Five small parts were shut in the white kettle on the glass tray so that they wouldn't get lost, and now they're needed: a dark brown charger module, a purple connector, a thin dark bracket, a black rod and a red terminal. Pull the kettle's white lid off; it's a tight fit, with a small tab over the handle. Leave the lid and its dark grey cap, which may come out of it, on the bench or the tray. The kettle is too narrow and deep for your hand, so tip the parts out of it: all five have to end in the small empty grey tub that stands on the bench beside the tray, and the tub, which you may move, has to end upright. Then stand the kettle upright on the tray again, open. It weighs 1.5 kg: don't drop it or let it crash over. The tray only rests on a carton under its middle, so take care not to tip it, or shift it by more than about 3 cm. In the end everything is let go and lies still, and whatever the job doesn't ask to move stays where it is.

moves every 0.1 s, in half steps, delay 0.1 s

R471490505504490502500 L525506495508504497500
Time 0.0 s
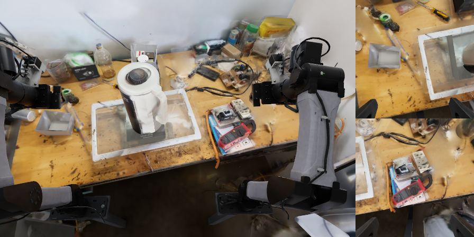C558 R575634356497589546600500506092 L400635351500588548600498503092

R443480508506482503500 L548512487519508494500
R420472512510474505500 L566512481527512493500
R412462515513472507494 L576496482537512490491
R416458515515476510494 L575488490543512488491
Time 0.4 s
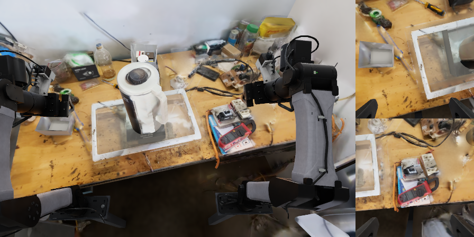C558 R565633357491588547598500520090 L408640347505585552600497496089

R414456517515476510500 L575492496542510486495
R411456521515474512500 L574494500540510486495
R409452523515474512500 L572492502542508486495
R409452523517474514500 L566490501542506486500
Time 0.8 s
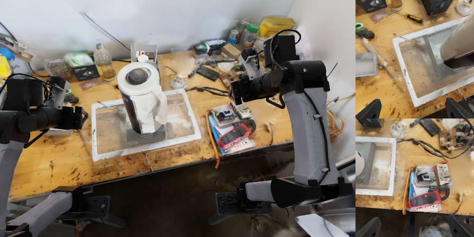C558 R551628358482586548594501534087 L422643343516576563598492484080

R405452522517474514494 L562488500542502486495
R405452520517474514494 L562484502544502484495
R403450522516472516500 L562484502542500484500
R403450522516472516500 L560484504542498482495
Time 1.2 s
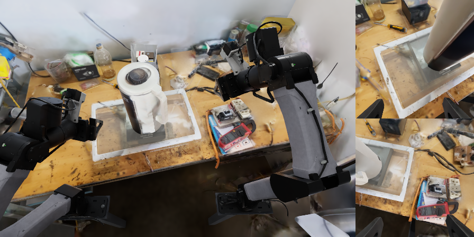C558 R539624360473583549588501547081 L433647340525567570596492474076

R403450520516472516500 L558480504544498481495
R402450518516472516500 L556480506544496481500
R400450512516470516493 L558476504544496479495
R399452506516470516493 L560472504545496477495
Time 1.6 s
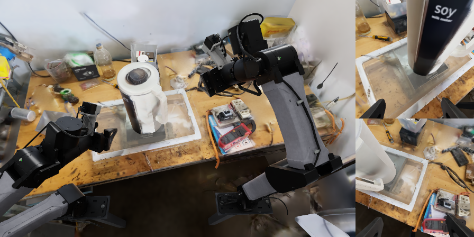C558 R523620362462579548579501561078 L446651336535553577592493462070

R405456500514472516500 L554470506543494474500
R404460492515472514487 L556470504543494472495
R405462486515472514487 L560468502543496470495
R407464482515474514494 L558466500541498470500
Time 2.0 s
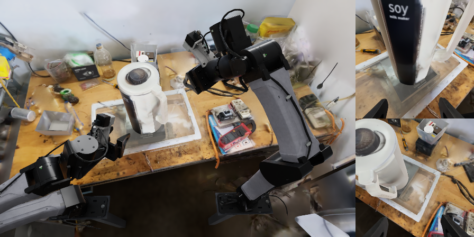C558 R511617361454576546571501570065 L456653334542540581590496456065

R412468473515478514486 L556464504539498470494
R415472467515480514486 L557466508539500472495
R416476461513482513492 L561468508539502474500
R444482478509492511500 L571468515541506474494
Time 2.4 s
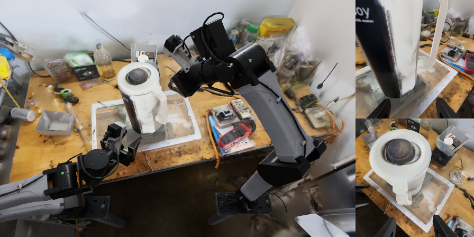C558 R496615353444573540558500581048 L468657333548524584587498451059

R472480495507500509500 L572460520543508470494
R491480507507504509500 L560452518539508470500
R495482510507506509500 L548440523536510468493
R495482510507504509500 L537426526532510465493
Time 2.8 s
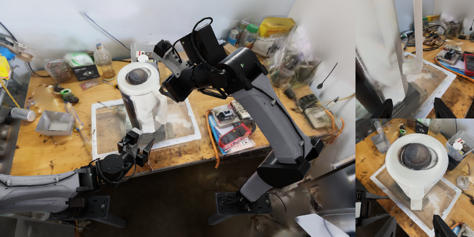C558 R492615351443572539557500583048 L478662335552514585585504448052

R497480506505504509500 L529434529525510470500
R500478504505504507500 L524448523523510476500
R500482500505502507500 L522454516518512480500
R502484498504502504500 L521460512518510484500
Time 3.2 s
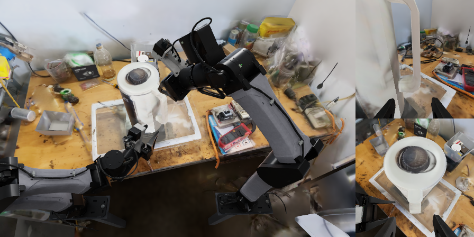C558 R492615353442570541558500581048 L482659340554502584584502446047

R504486498 L519462510516510486500
R504492496 L519462510516508486500
R502494496 L517464512514508485500
R502494496 L515462512513506487500
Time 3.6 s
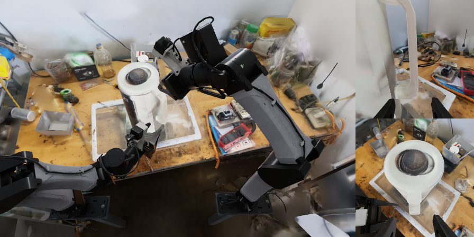C558 R492614353441569542559500581048 L484659342556498583583502444047

R502496498 L513460507511506487500
R502496498 L512456505511506487500
R502496498 L510458503509504487500
R502496498 L508462505509504489500
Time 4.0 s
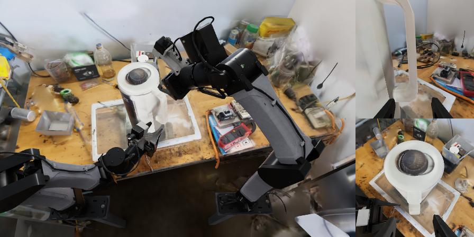C558 R492613353441569543559500581048 L484659343557497582582502443047

L508464505509504489500
R502504498 L508464505509504491500
R502506498 L508470503507502491500
R500506498 L506478501505502494500
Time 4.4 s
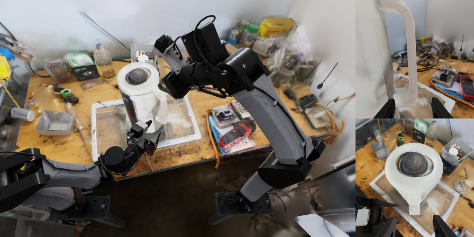C558 R492612353441568543559500581048 L485656343558493581582501442047

R500506496 L502490500
R500506498
R502506498
R502506498
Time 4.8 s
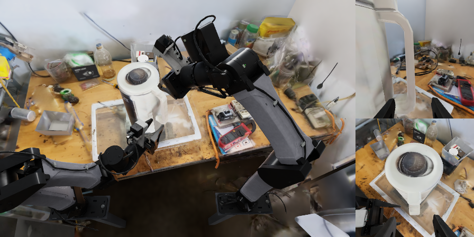C558 R492612353441568543559500581048 L486654343558491581581501441047

R502506498
R500506498
R500504498
hold
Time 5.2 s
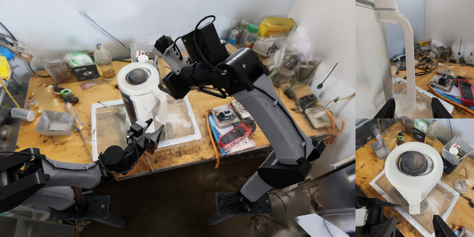C558 R492613353441568543559500581048 L486654343558491581581501441047

hold
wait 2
R485516510504498504500 L511498511
R470530521507498509500 L524496523
R461538526507498509500 L533496534
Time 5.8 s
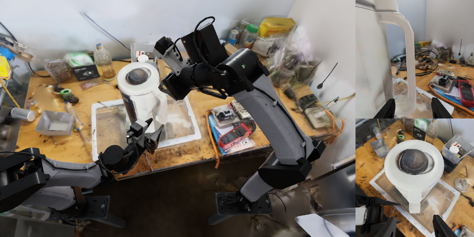C558 R492615353442570542559500581048 L486653344558490581581500442047

R454526533509498509500 L536506536
R456514534509500509500 L534510538
R461518530507500507500 L532512536
R465520527 L526514525
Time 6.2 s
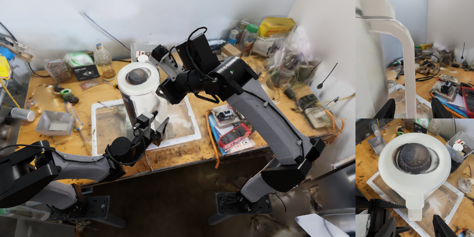C558 R489621355441569542558500581048 L491651351557488582582500443047

R467528525502500500500 L522516520496502504486
R467526525 L518518520495502506486
R467534525498500498500 L518518522495502506493
R469538525 L514520520495502506500
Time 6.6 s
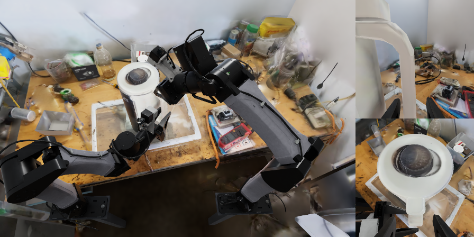C558 R488622355441569542558499581048 L493650354557488582582500443034

R471534525 L514520516495504506500
R474526521 L517522514493504505500
R476520520 L516520516493502505500
R476520520 L516520516494502503500
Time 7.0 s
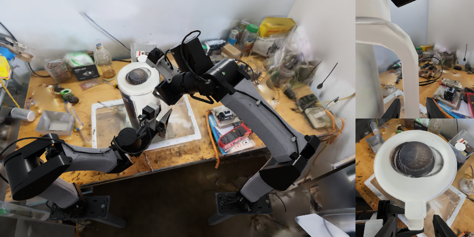C558 R487624356442570541558500582048 L494650357557488581582501443034

R476520520 L513524511493502505500
R476520520 L509526507493502505500
R480520516 L508524503494502503500
R487512511 L508522503494502503500
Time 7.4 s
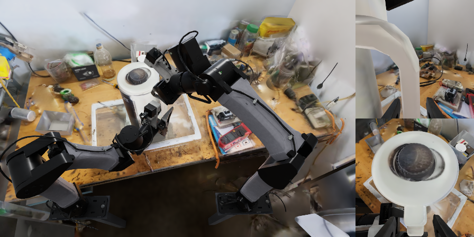C558 R485626357442570541558500582048 L495650359557488581582501443034

R493500505 L508522503494502503500
R498494502 L508520503496502504500
R500496500 L506518503
L502512500
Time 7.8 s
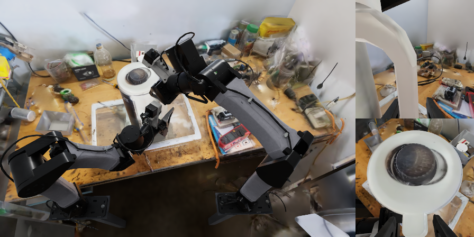C558 R484627358442570542558500581048 L496651359557490581582501442034

L500504500
hold
hold
hold
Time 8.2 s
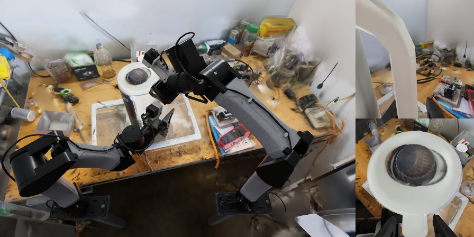C558 R484627359442570542558500581048 L496653359558491581581501442034

R502498498500500500460 L500500500500500500466
R502498498500500500460 L500500500500500500466
R502498498500500500472 L500500500500500500486
R502498498500500500472 L502500498500500500488
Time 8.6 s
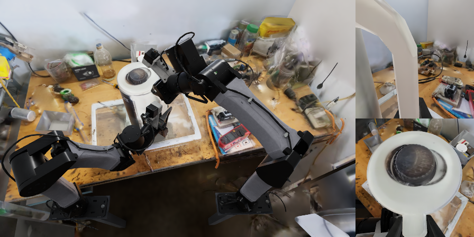C558 R484627359442570542558500581029 L496653359557491581582501442013

R502498498500500500472 L502500498500500500488
L500500498500500500488
R500490498
R500480498
R500470498502500502490
R502462498
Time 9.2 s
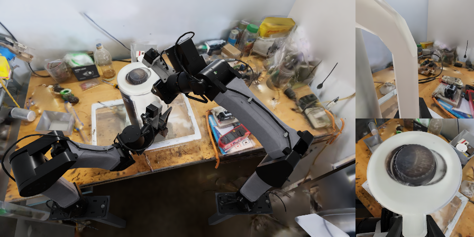C558 R484627359442570542558500581029 L496653359557491581582501442013

R500454498505500507490
R502444498507500509490
R502436500509500511490
R502428500509500511490
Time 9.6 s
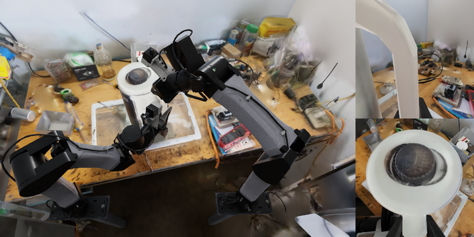C558 R484627359444573540558500581029 L496653359557491581582501442013

R502420498511500513490
R502410498514500518490
R502404498516500520490
R502400498518500522490
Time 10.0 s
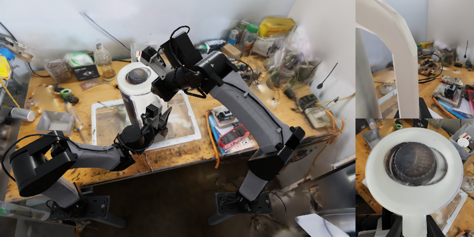C558 R484627359446575538558500581029 L496653359557491581582501442013

R502396498520500522490
R502408498518500520490
R502434496511498513490
R504448496507498511490
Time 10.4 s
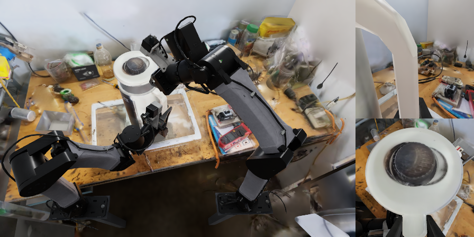C558 R483615359441568544559499581029 L496653359557491581582501442013

R502462496505498509490
R500480500
R498490500
R498488500
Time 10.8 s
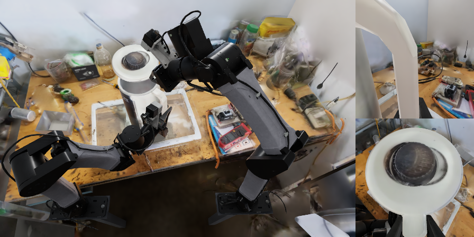C558 R484612359440566545559499581029 L496653359557491581582501442013

R498488500
R498488500
R498488500
R496488498
R496492498
R498496500
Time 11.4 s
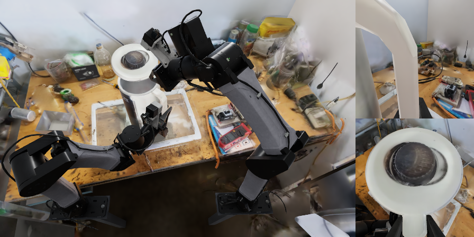C558 R484611358438565545558499581029 L496653359557491581582501442013

hold
hold
hold
hold
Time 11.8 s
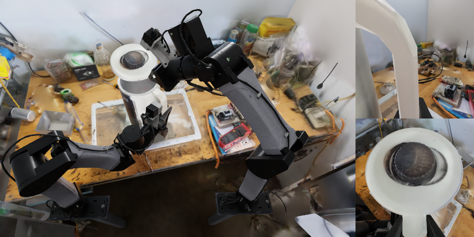C558 R483611358438565544558500582029 L496653359557491581582501442013

hold
R526500517
R551502533
R549504531
R555508528
R556512522500494498490
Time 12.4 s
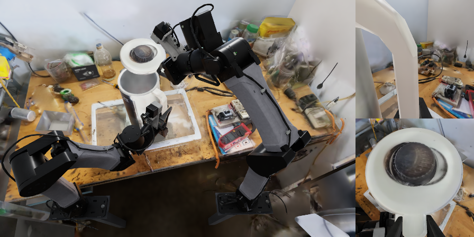C558 R490611365439565546561501579029 L496653359557491581582501442013

R556508518502492498490
R568504523504494498490
R569504517504490500490
R567504515504488500490
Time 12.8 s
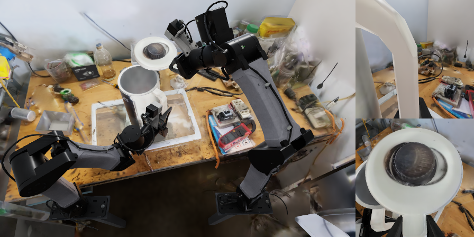C558 R501615374441566546562501579029 L496653359557491581582501442013

R569510513504490500490
R565514511506488501490
R555518508504488500490
R548526507506488501490
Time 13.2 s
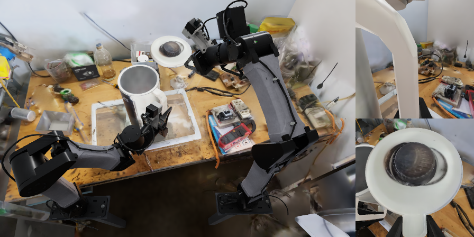C558 R512619380442567545563502578029 L496653359557491581582501442013

R540532506508486501490
R526530501508488503490
R516534500510488503490
R508538497514490503490
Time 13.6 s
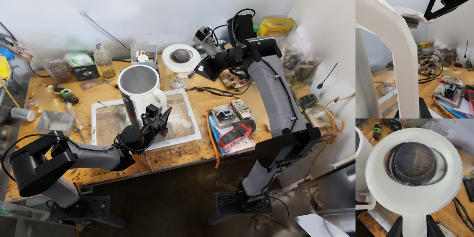C558 R520629383442571541562505578029 L496653359557491581582501442013

R503534492514490503490
R499538492514492501490
R494540495516492502490
R495550491514492501490
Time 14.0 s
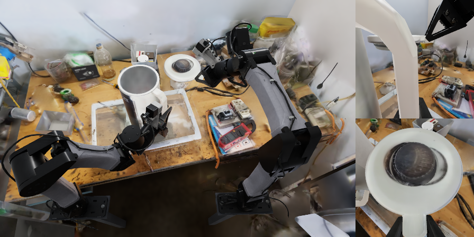C558 R521641383443572539561505579029 L496653359557491581582501442013

R493556493514494501490
R492558495514494499490
R490556495516494500490
R490556497516494500490
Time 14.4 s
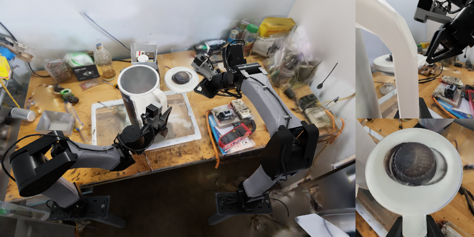C558 R521657381443574536560507580029 L496653359557491581582501442013

R492556497516496498490
R492554499516496498490
R490558499516496498490
R488562499514496497490
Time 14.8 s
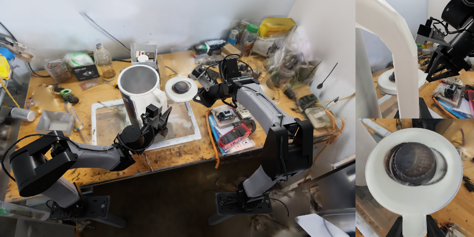C558 R521670381444574536560506580029 L496653359557491581582501442013

R490554499512496497490
R488558499512496497490
R488570501510496497490
R488576497507496495490 L498470500503500494490
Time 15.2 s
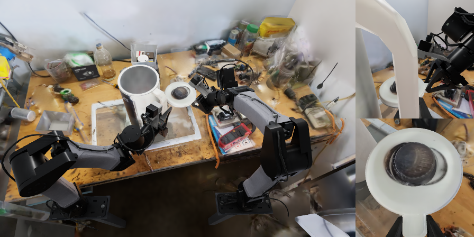C558 R521677380444573538560504580029 L496653359557491581582501442013

R488576495505496494490 L496438500507500489490
R490550497506496497490 L496436500507500489490
R492538497508496499490 L496428500509500487490
R492536497506498499490 L498418500510500485490
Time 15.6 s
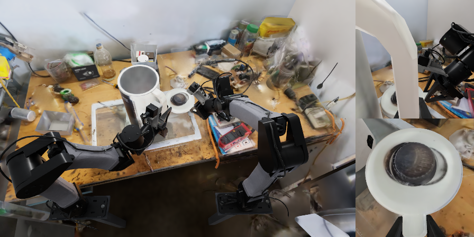C558 R520687380445574538559503580029 L496653359558493581581501442014

R492532495504498498490 L492400501510500483490
R495530491 L486384503510498481490
R495522489 L469362507511494475490
R495518489 L452342513511490467490
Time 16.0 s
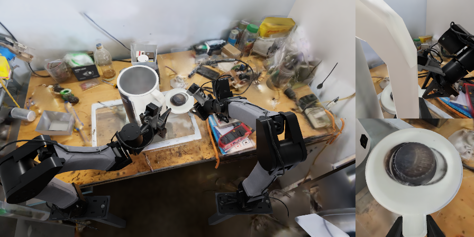C558 R519689381444573540560502580029 L495653358559499581581501441014

R495518487500496496520 L456342516516488463490
R497520486500496496520 L466350519522488464490
R497518488498498496518 L478356516527490469490
R501518486 L480358516529490469490
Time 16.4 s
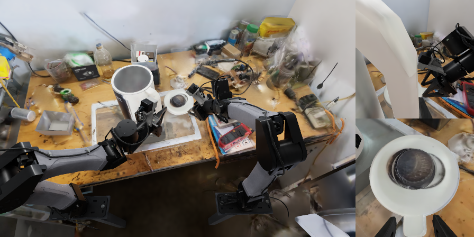C558 R518689381444572541559500581048 L492651358559504581581496442014

R503514488 L480358514531490469490
R505510492 L480358514531490469490
R505508494 L458342516528486463490
R504504496 L461346512528488465490
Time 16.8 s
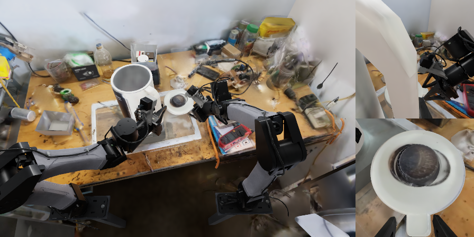C558 R518690380444573540559500581048 L491650359558505582582494443014

R502504496 L469354507532490467490
R503504494 L461342504532490463490
R503504494 L476344499536494466490
R501504494 L482346496536496466490
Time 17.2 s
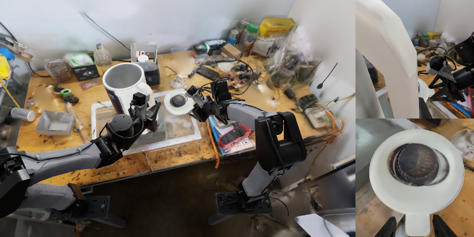C558 R519690380445573541559499581048 L484648361552508585585488449014

R501504494 L492350495539498470490
R501504494 L501352494541500470490
R500502496 L501352494541500470490
L501352494541500470490
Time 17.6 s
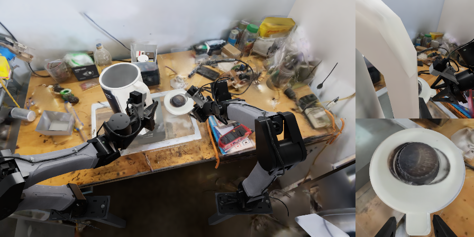C558 R519691380445573540559500581048 L483648362551509586586488450014

L499352494542500468490
L487348493540498466490
L458348496532494459490
L434360501523490456490
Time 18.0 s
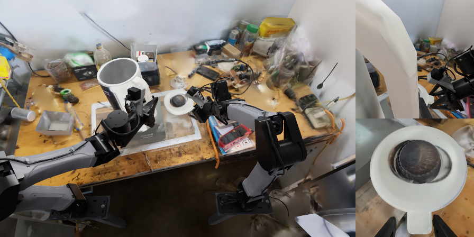C558 R519691380445574539559500581048 L483640362551503586585485450014

L429386507517488457490
R506476499 L427406510507488456490
R512454497 L431422509501492454490
R514446497 L453436503500498458490
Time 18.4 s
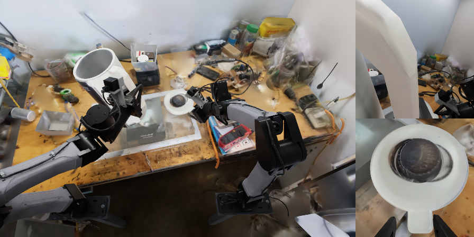C558 R519692379446575538559502581048 L470627364540494591588475460014

R527418509508500503500 L454434501501500454490
R544400519510500505500 L454426501501502450490
R542410520510500505500 L464424500505504450490
R546412517508496505500 L464420500509504449490
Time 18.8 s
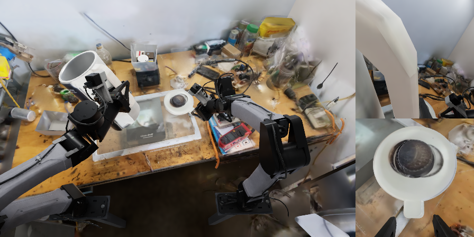C558 R525683380448576539560501580048 L457625365530498595587460472014

R547418509505494507500 L466418500510506447490
R547420509505494507500 L472420501511508449490
R553418512505494507500 L472422501512508447490
R555416512505492507500 L472424501512508447490
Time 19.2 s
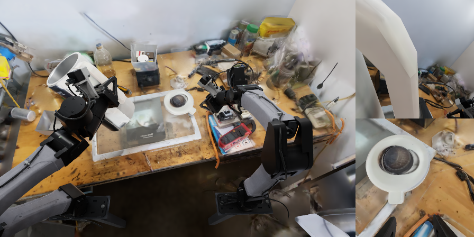C558 R533676383448576539560500580048 L448623367523499597583449480014

R557418514505494507500 L476424501512510445490
R538442506503494506500 L468424503512508439490
R515472494497492506500 L459424504513506435490
R497492488495492508500 L453428505513506429490
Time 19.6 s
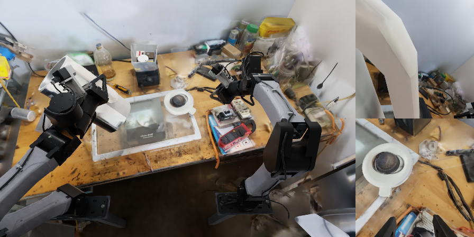C558 R541666386448575542560498580048 L438623368517503599576436488014

R496490496497494508500 L451432507514506427490
R498486502499496508500 L455438509514506425490
R500486504501496508500 L459442510514508425490
R500488504501498506500 L463452510516510423490
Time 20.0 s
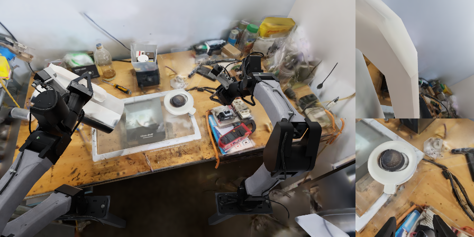C558 R540666384446575539559500581048 L426624369509506599565424499014

R500492502 L465458512516510423490
R500496502 L467470513518510423490
L472480513518510425490
L489486513519512432490
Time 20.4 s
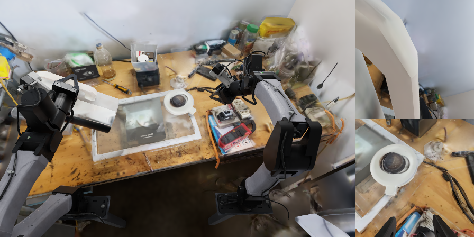C558 R540665385444573539558501582048 L415627369502510599548413508014

L499498514519514438490
L506500515520516442490
L508494515522516446490
L510482517526514448490
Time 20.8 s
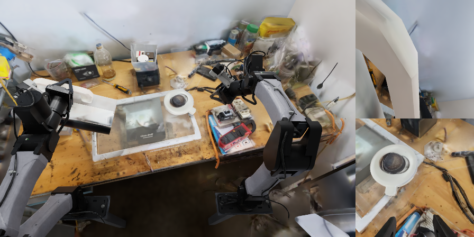C558 R540665385444573539558501582048 L409634369501516599535408514014

L512472517529512451490
L514468518531512451490
L514468520529512453490
L512472519529512453490
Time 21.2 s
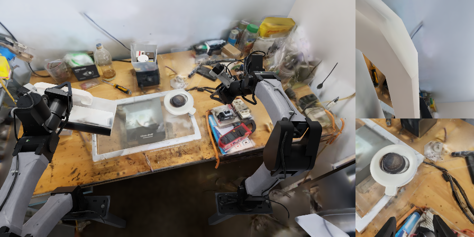C558 R540665385444573539558501582048 L408637369500516599531406515014

L512474519527512453490
L514476520527512455490
L518474520527512457490
L520472520527514457490
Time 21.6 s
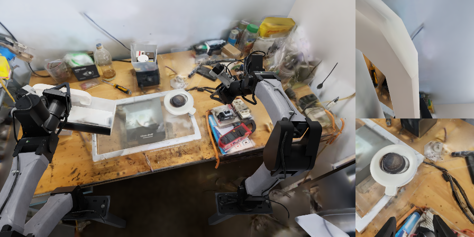C558 R540665385444573539558501582048 L406637369500515599529405515014

L520468520526514459490
L520468520526514459490
L520468520526512459490
L522470520526512459490
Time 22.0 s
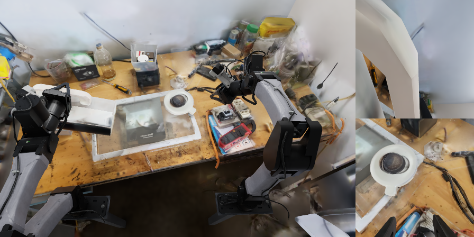C558 R540665385444573539558501582048 L406638369500515599528405514014

L520466518526512461490
L517456514526510464490
L513438509529506469490
L507422507533502471490
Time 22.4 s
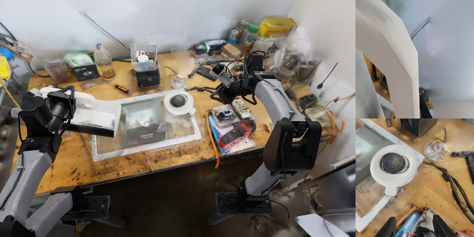C558 R540665385444573539558501582048 L409644371506519598522404517014

L502418504535500475490
L500420504532498479490
L500424504532498483490
L500426504532498487490
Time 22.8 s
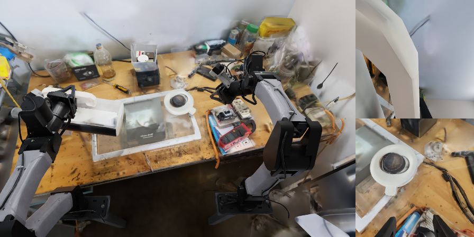C558 R540665385444573539558501582048 L409643371507517598515402516014

L498426504531498491490
L498426504533498495490
L500426504532498499490
L500426504532498501490
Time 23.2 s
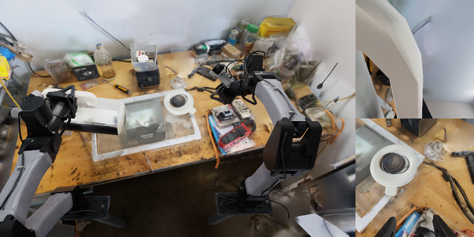C558 R540665385444573539558501582048 L409643371507517598510402516014

L498426504532500503490
L498426504532500503490
L500426504532500505490
L500426504532500505490
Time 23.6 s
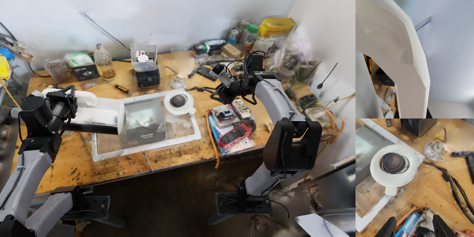C558 R540665385444573539558501582048 L409643371507517598509402516014

L500426504532500505490
L500426504532500505490
L500426504532500505490
L500428504532500505490
L500426504532500505490
L500428504532500505490
L491438511528502499490
L484448518525504493490
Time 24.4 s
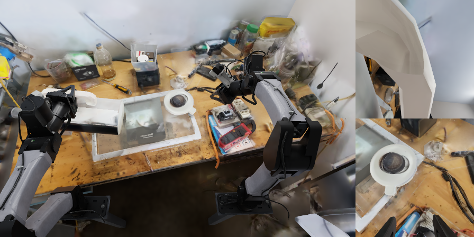C558 R540665385444573539558501581048 L409643371507517598509402516014

L477458528520508486490
L476466534514512479490
L482458536511516475490
L488444535509520471490
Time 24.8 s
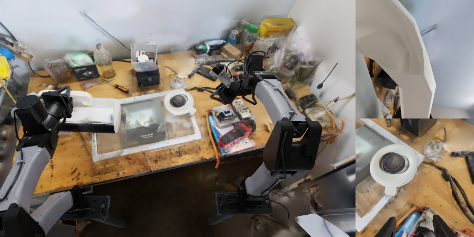C558 R540665385444573539558501581048 L402648373506522597500402522014

L495434532509520471490
L497440526507520471490
L502460520503520472490
L504484517497520474490
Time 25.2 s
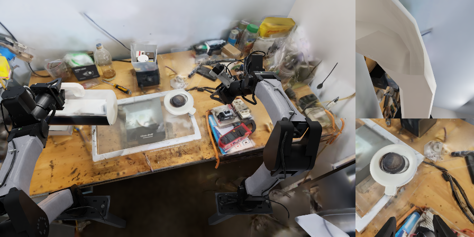C558 R540665385444573539558501581048 L397640377510518598493402519014

L507500513495518475490
L509504511494516477490
L509502509494514477490
L507496509496512479490
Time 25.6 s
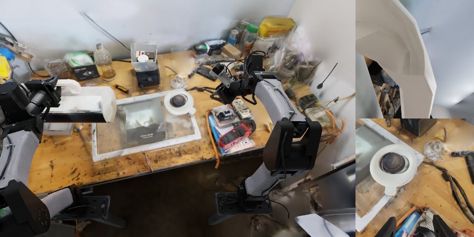C558 R540665385444573539558501581048 L396639379514519597487403521014

L505492509496510479490
L505492509496510479490
L505496509496510477490
L505502509494512477490
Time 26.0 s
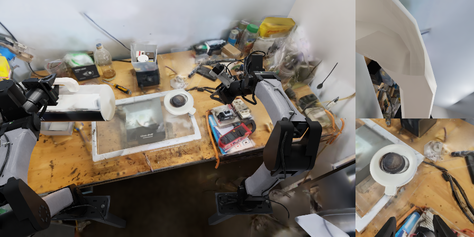C558 R540665385444573539558501581048 L394638379514519597485403521014

L505506509494512477490
L505506509492512477490
L505504507492512477490
L505502507493512475490
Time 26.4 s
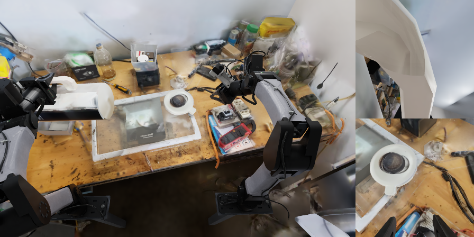C558 R540665385444573539558501581048 L392637380515519597482404522014

L505504507493512475490
L507508507493512473490
L507512507491512473490
L507514507491512473490
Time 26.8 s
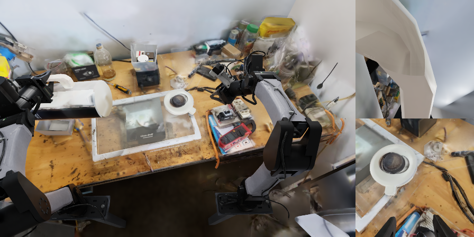C558 R540665385444573539558501581048 L390636380516519597479405522014

L507512507491512473490
L506510505491512473490
L506512505491512473490
L506512505489512473490
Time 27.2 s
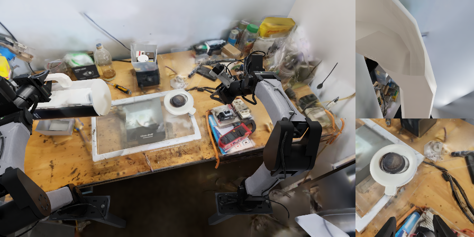C558 R540665385444573539558501581048 L389635381516518597477405522014

L508516505487512470490
L508518505487514470490
L508520505487514468490
L508524505485514468490
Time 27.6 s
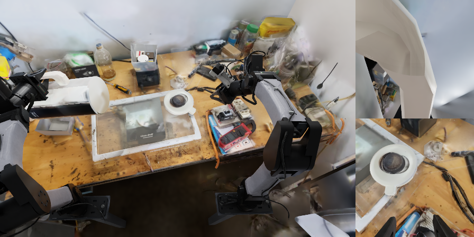C558 R540665385444573539558501581048 L387634381517518597474406522014

L510524503485512468490
L510524503485512468490
L510524503485512468490
L508526503483514466490
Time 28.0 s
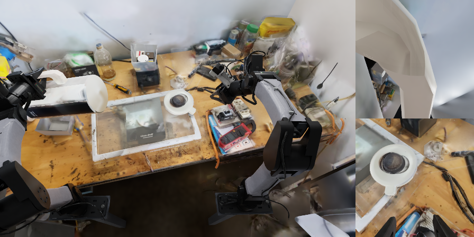C558 R540665385444573539558501581048 L385633382518518597472407522014

L506528503483514466490
L508530503483514466490
L512532501483512468490
L518532500483512468490
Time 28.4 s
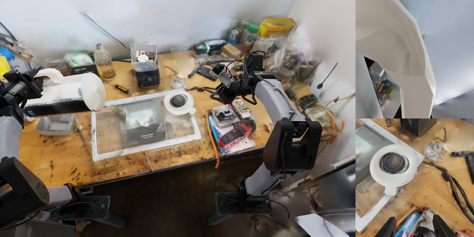C558 R540665385444573539558501581048 L383633383519517597470407522014

L520532498483512470490
L520532498483512470490
L520532498483512470490
L518530498485512472490
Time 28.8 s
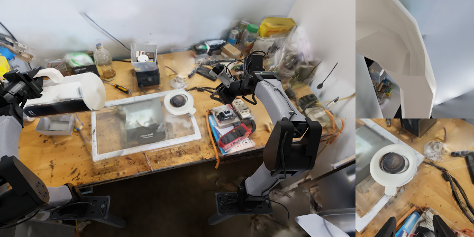C558 R540665385444573539558501581048 L384634383521519596467409525014

L516524498488510479490
L513514495492506485490
L508506497495504489490
L504504496497502494490
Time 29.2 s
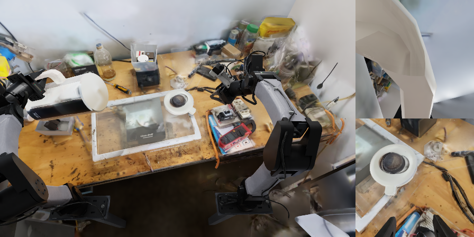C558 R540665385444573539558501581048 L386636383525521595461413529014

L502506498
L500508498
L500508498
L500506498
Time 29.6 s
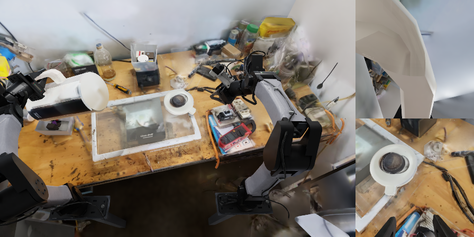C558 R540665385444573539558501581048 L386636383526520594459414530014

L500506500
L500506500
L500504500
L498504500
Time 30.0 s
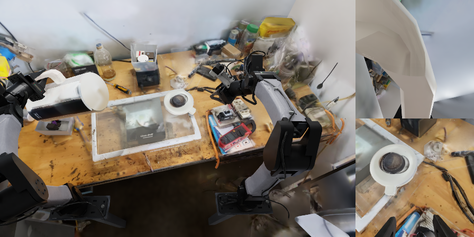C558 R540665385444573539558501581048 L386636382526521594459414531014

L505502494506498515490
L511498489511496529490
L522496486518494542490
L528494481523492553490
L549488477526494559490
L563478478530496563490
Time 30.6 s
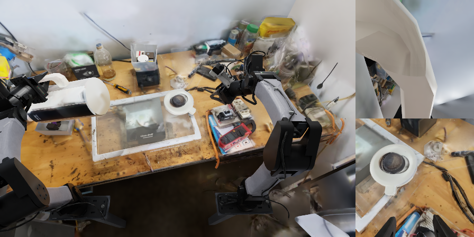C558 R540665385444573539558501581048 L388639381522522595468410529014

L575466480535496568490
L576456482539494568490
L552452487538492560490
L541434490542488559490
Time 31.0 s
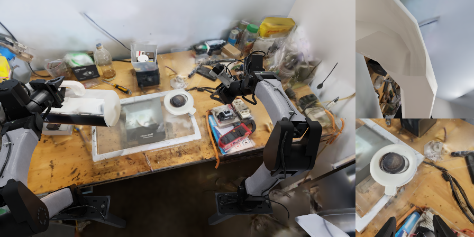C558 R540665385444573539558501581048 L405640378524523594492404525014

L537418492546486561490
L527414491546484557490
L536398486548488559490
L542386484550490564490
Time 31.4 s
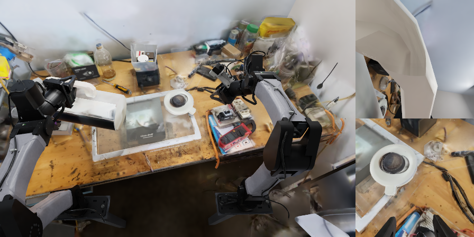C558 R540665385444573539558501581048 L413637377523520595506402520014

L546372483551492568490
L546350483555494570490
L517346488558490558490
L491346493561486547490
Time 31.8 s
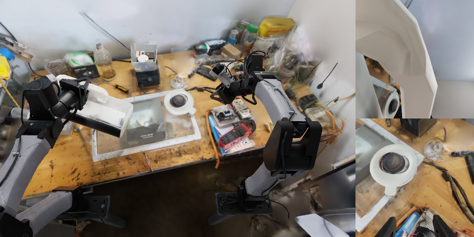C558 R540665385444573539558501581048 L425636375527526593525405519014

L474356495561484536490
L495356491562486545490
L522348486565492555490
L517346488565494551490
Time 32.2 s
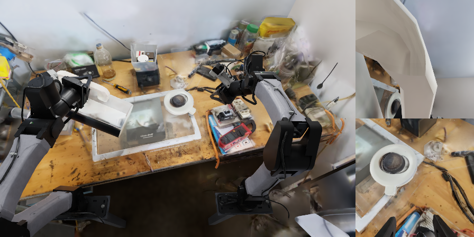C558 R540665385444573539558501581048 L428633374526526593536408516014

L503348490564494541490
L481356494563488531490
L497356492566490543490
L524350486571494554490
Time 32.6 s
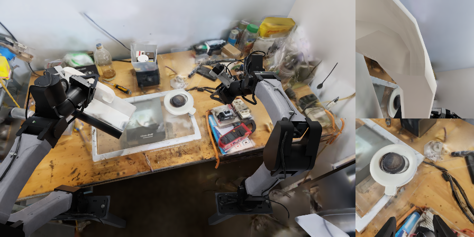C558 R540665385444573539558501581048 L433631373530525592541410511014

L517350488569494549490
L501350490568492539490
L478354498565486529490
L497356494570488540490
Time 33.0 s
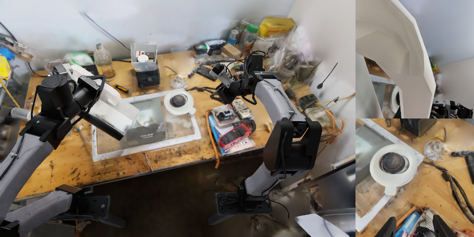C558 R540665385444573539558501581048 L440630372534525591550414505014

L521354490573494550490
L515354492573492548490
L498354496570490538490
L477356504567484529490
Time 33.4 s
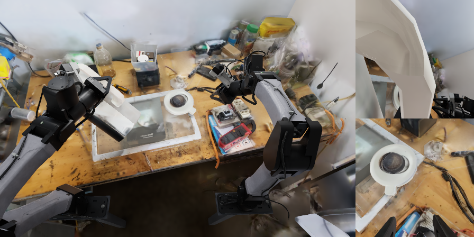C558 R540665385444573539558501581048 L447629370538525589558419498014

L467358507566482527490
L467358507566480525490
L494362501570488538490
L521368496573494548490
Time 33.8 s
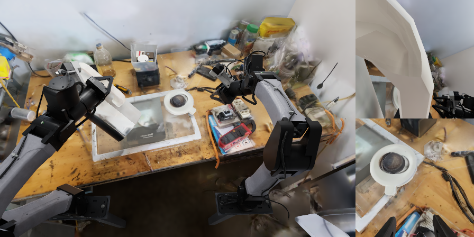C558 R540665385444573539558501581048 L446627370536524590561421496014

L547388491573500556490
L561406490571504556490
L563422495571504556490
L560434504571502556490
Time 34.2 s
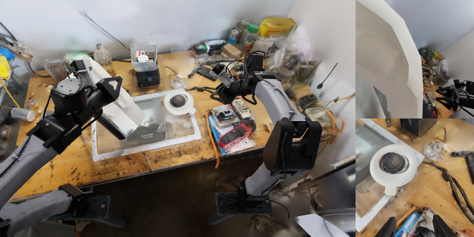C558 R540665385444573539558501581048 L459624365544520588572434479014

L533438515567494547490
L528450517567492547490
L535462514567494547490
L531466515565492547490
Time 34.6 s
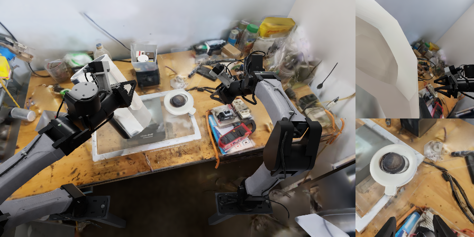C558 R540665385444573539558501581048 L468624363549518585578447466014

L543480511565496547490
L551490509563498549490
L545490511563496547490
L547494511566496545490
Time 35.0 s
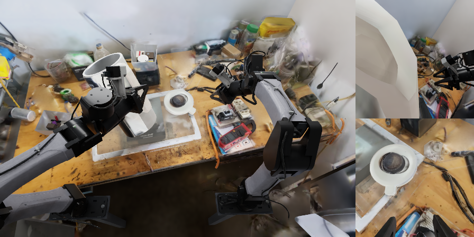C558 R540665385444573539558501581048 L478628361554517582579457457014

L545496509568498543490
L543494509570496544490
L541502508568496541490
L539506508568496537490
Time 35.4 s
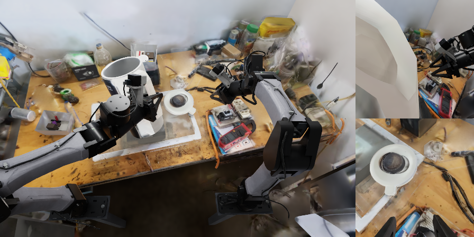C558 R540665385444573539558501581048 L490635359560519578578468447014

L519494512565492533490
L502494516563488529490
L490494517564486525490
L484494518562484523490
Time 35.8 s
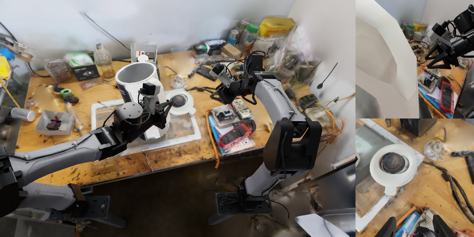C558 R540665385444573539558501581048 L497643358564519574576474441014

L482498518560484522490
L478502518556482524490
L476512516552484526490
L474518513547484527490
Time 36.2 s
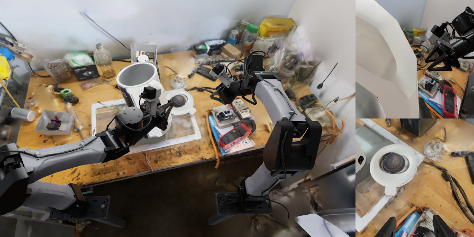C558 R540665385444573539558501581048 L498644359564511576576477440014

L475524511543484529490
L475540511539484534490
L475552511534484538490
L475560509532486542490
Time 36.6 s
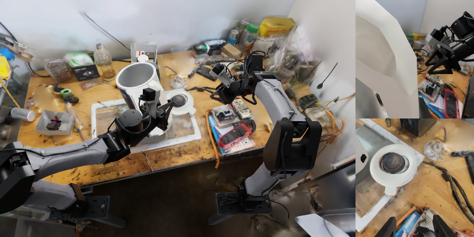C558 R540665385444573539558501581048 L498644359563507577576477439014

L475568507528486543490
L473570507525486545490
L473574507525486545490
L471580509523486545490
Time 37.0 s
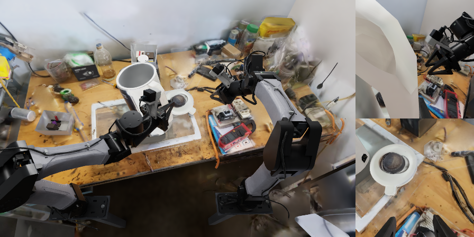C558 R540665385444573539558501581048 L498644359564505577576478439014

L471586509523486545490
L471590509521486546490
L471594507521486546490
L471594507519486546490
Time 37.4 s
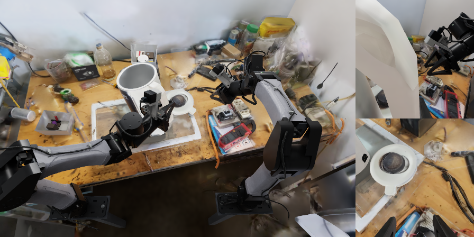C558 R540665385444573539558501581048 L499644359564503577576480438014

L469592507517486546490
L469592507515484548490
L469592507515484548490
L469592507515484548490
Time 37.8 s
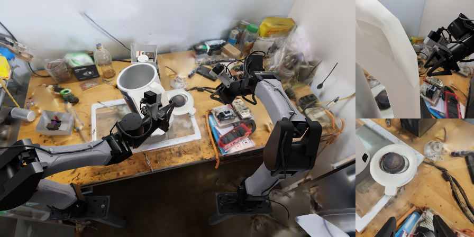C558 R540665385444573539558501581048 L499645359564502577575480438014

L467592509515484548490
L469590509513486548490
L467586511509486547490
L467582513507484545490
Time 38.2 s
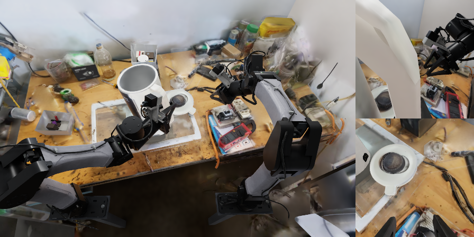C558 R540665385444573539558501581048 L499646357564499577576484437014

L470578513504486543490
L474568513500486538490
L479556512497490530490
L483544510494492521490
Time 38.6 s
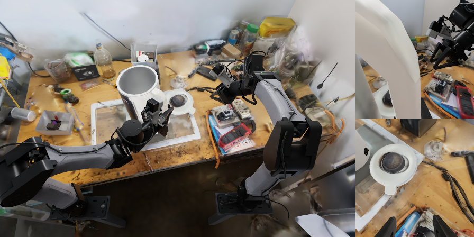C558 R540665385444573539558501581048 L497650358561501579579496439014

L489532507492494515490
L493524505493496509490
L495520506493498507490
L496518504493498505490
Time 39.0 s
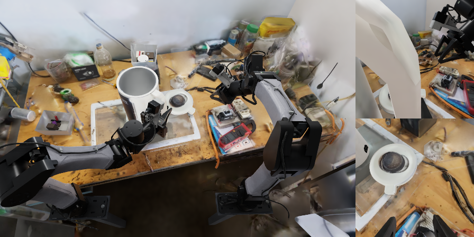C558 R540665385444573539558501581048 L496653358559504580580500441013

L496518504493498505490
L496518504493498505490
L496516504494498503490
L496516504494498503490
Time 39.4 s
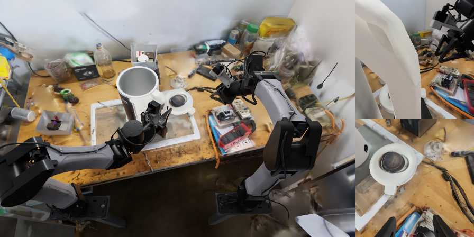C558 R540665385444573539558501581048 L496653358559505580580501441013

L498516504494498503524
L498514504494500503524
L498514502494500503520
L511506491496508500500
L513504489496508500500
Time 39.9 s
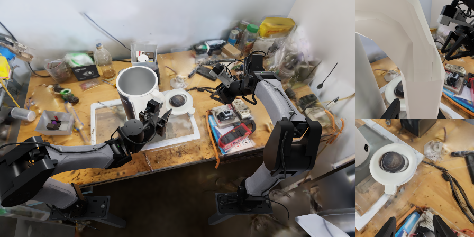C558 R540665385444573539558501581048 L494655360556507583583502444035

L513502489496508498500
L513502489496508498500
L513500489496508498500
L503498474498508498500
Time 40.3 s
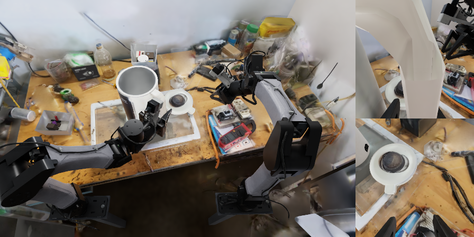C558 R540665385444573539558501581048 L494655360555508583583502444036

L490496459498508498500
L476490439498508498500
L468482424500508496500
L466474420503508494500
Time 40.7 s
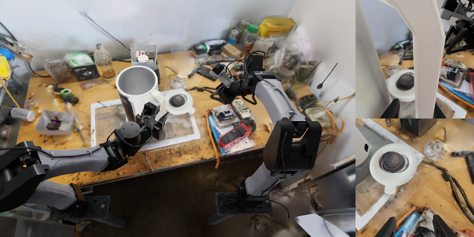C558 R540665385444573539558501581048 L490656356555511583583502444036

L468474424505506494500
L480482440502506496500
L488486446502506498505
L493490449502508500505
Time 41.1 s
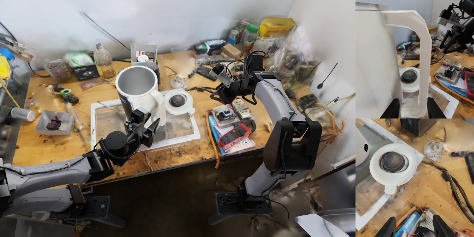C558 R540665385444573539558501581048 L483652348554509584584501446037

L495492449502510500500
L499490454502512498500
L502492458502512498500
L506496460500512498500
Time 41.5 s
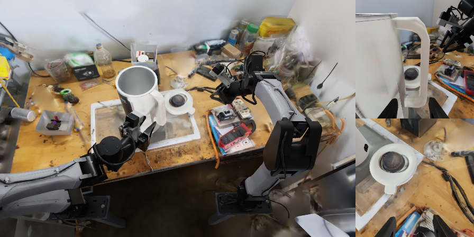C558 R540665385444573539558501581048 L479650343553509584585501447041

L508496461500512498500
L508494463502512496500
L506494462502512496500
L510494467502512496500
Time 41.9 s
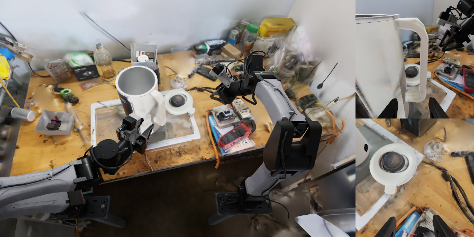C558 R540665385444573539558501581048 L478650341553510584585502447041

L513494471502514496500
L517494476502514496500
L519496476502514496500
L519494476502514496500
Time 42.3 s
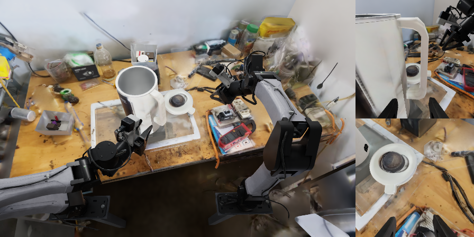C558 R540665385444573539558501581048 L477650340553510584585502447041

L519492476503514494500
L516492480503512494500
L514492485503510494500
L511490491503508494500
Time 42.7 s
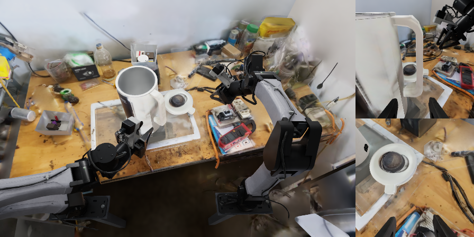C558 R540665385444573539558501581048 L478651338555510583583502445041

L509486495503506494500
L506488497502504496500
L504492498
L502494498
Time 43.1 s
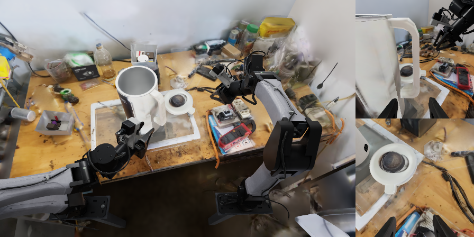C558 R540665385444573539558501581048 L479650337557509582582501443041

hold
hold
hold
hold
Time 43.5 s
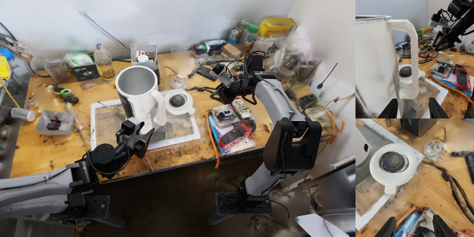C558 R540665385444573539558501581048 L479649337557508582582500443041

hold
hold
hold
hold
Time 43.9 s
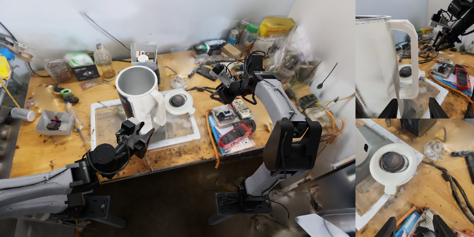C558 R540665385444573539558501581048 L479649337557508582582500443041

hold
hold
hold
hold
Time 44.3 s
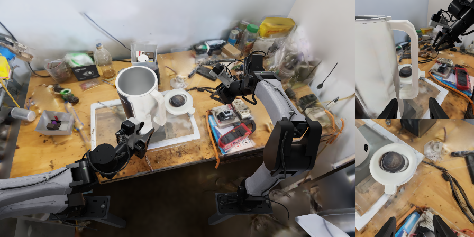C558 R540665385444573539558501581048 L479649337557508582582500443041

hold
hold
hold
hold
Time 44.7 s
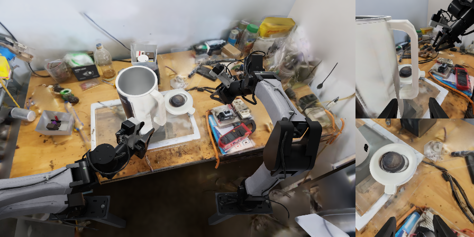C558 R540665385444573539558501581048 L479649337557508582582500443041

done
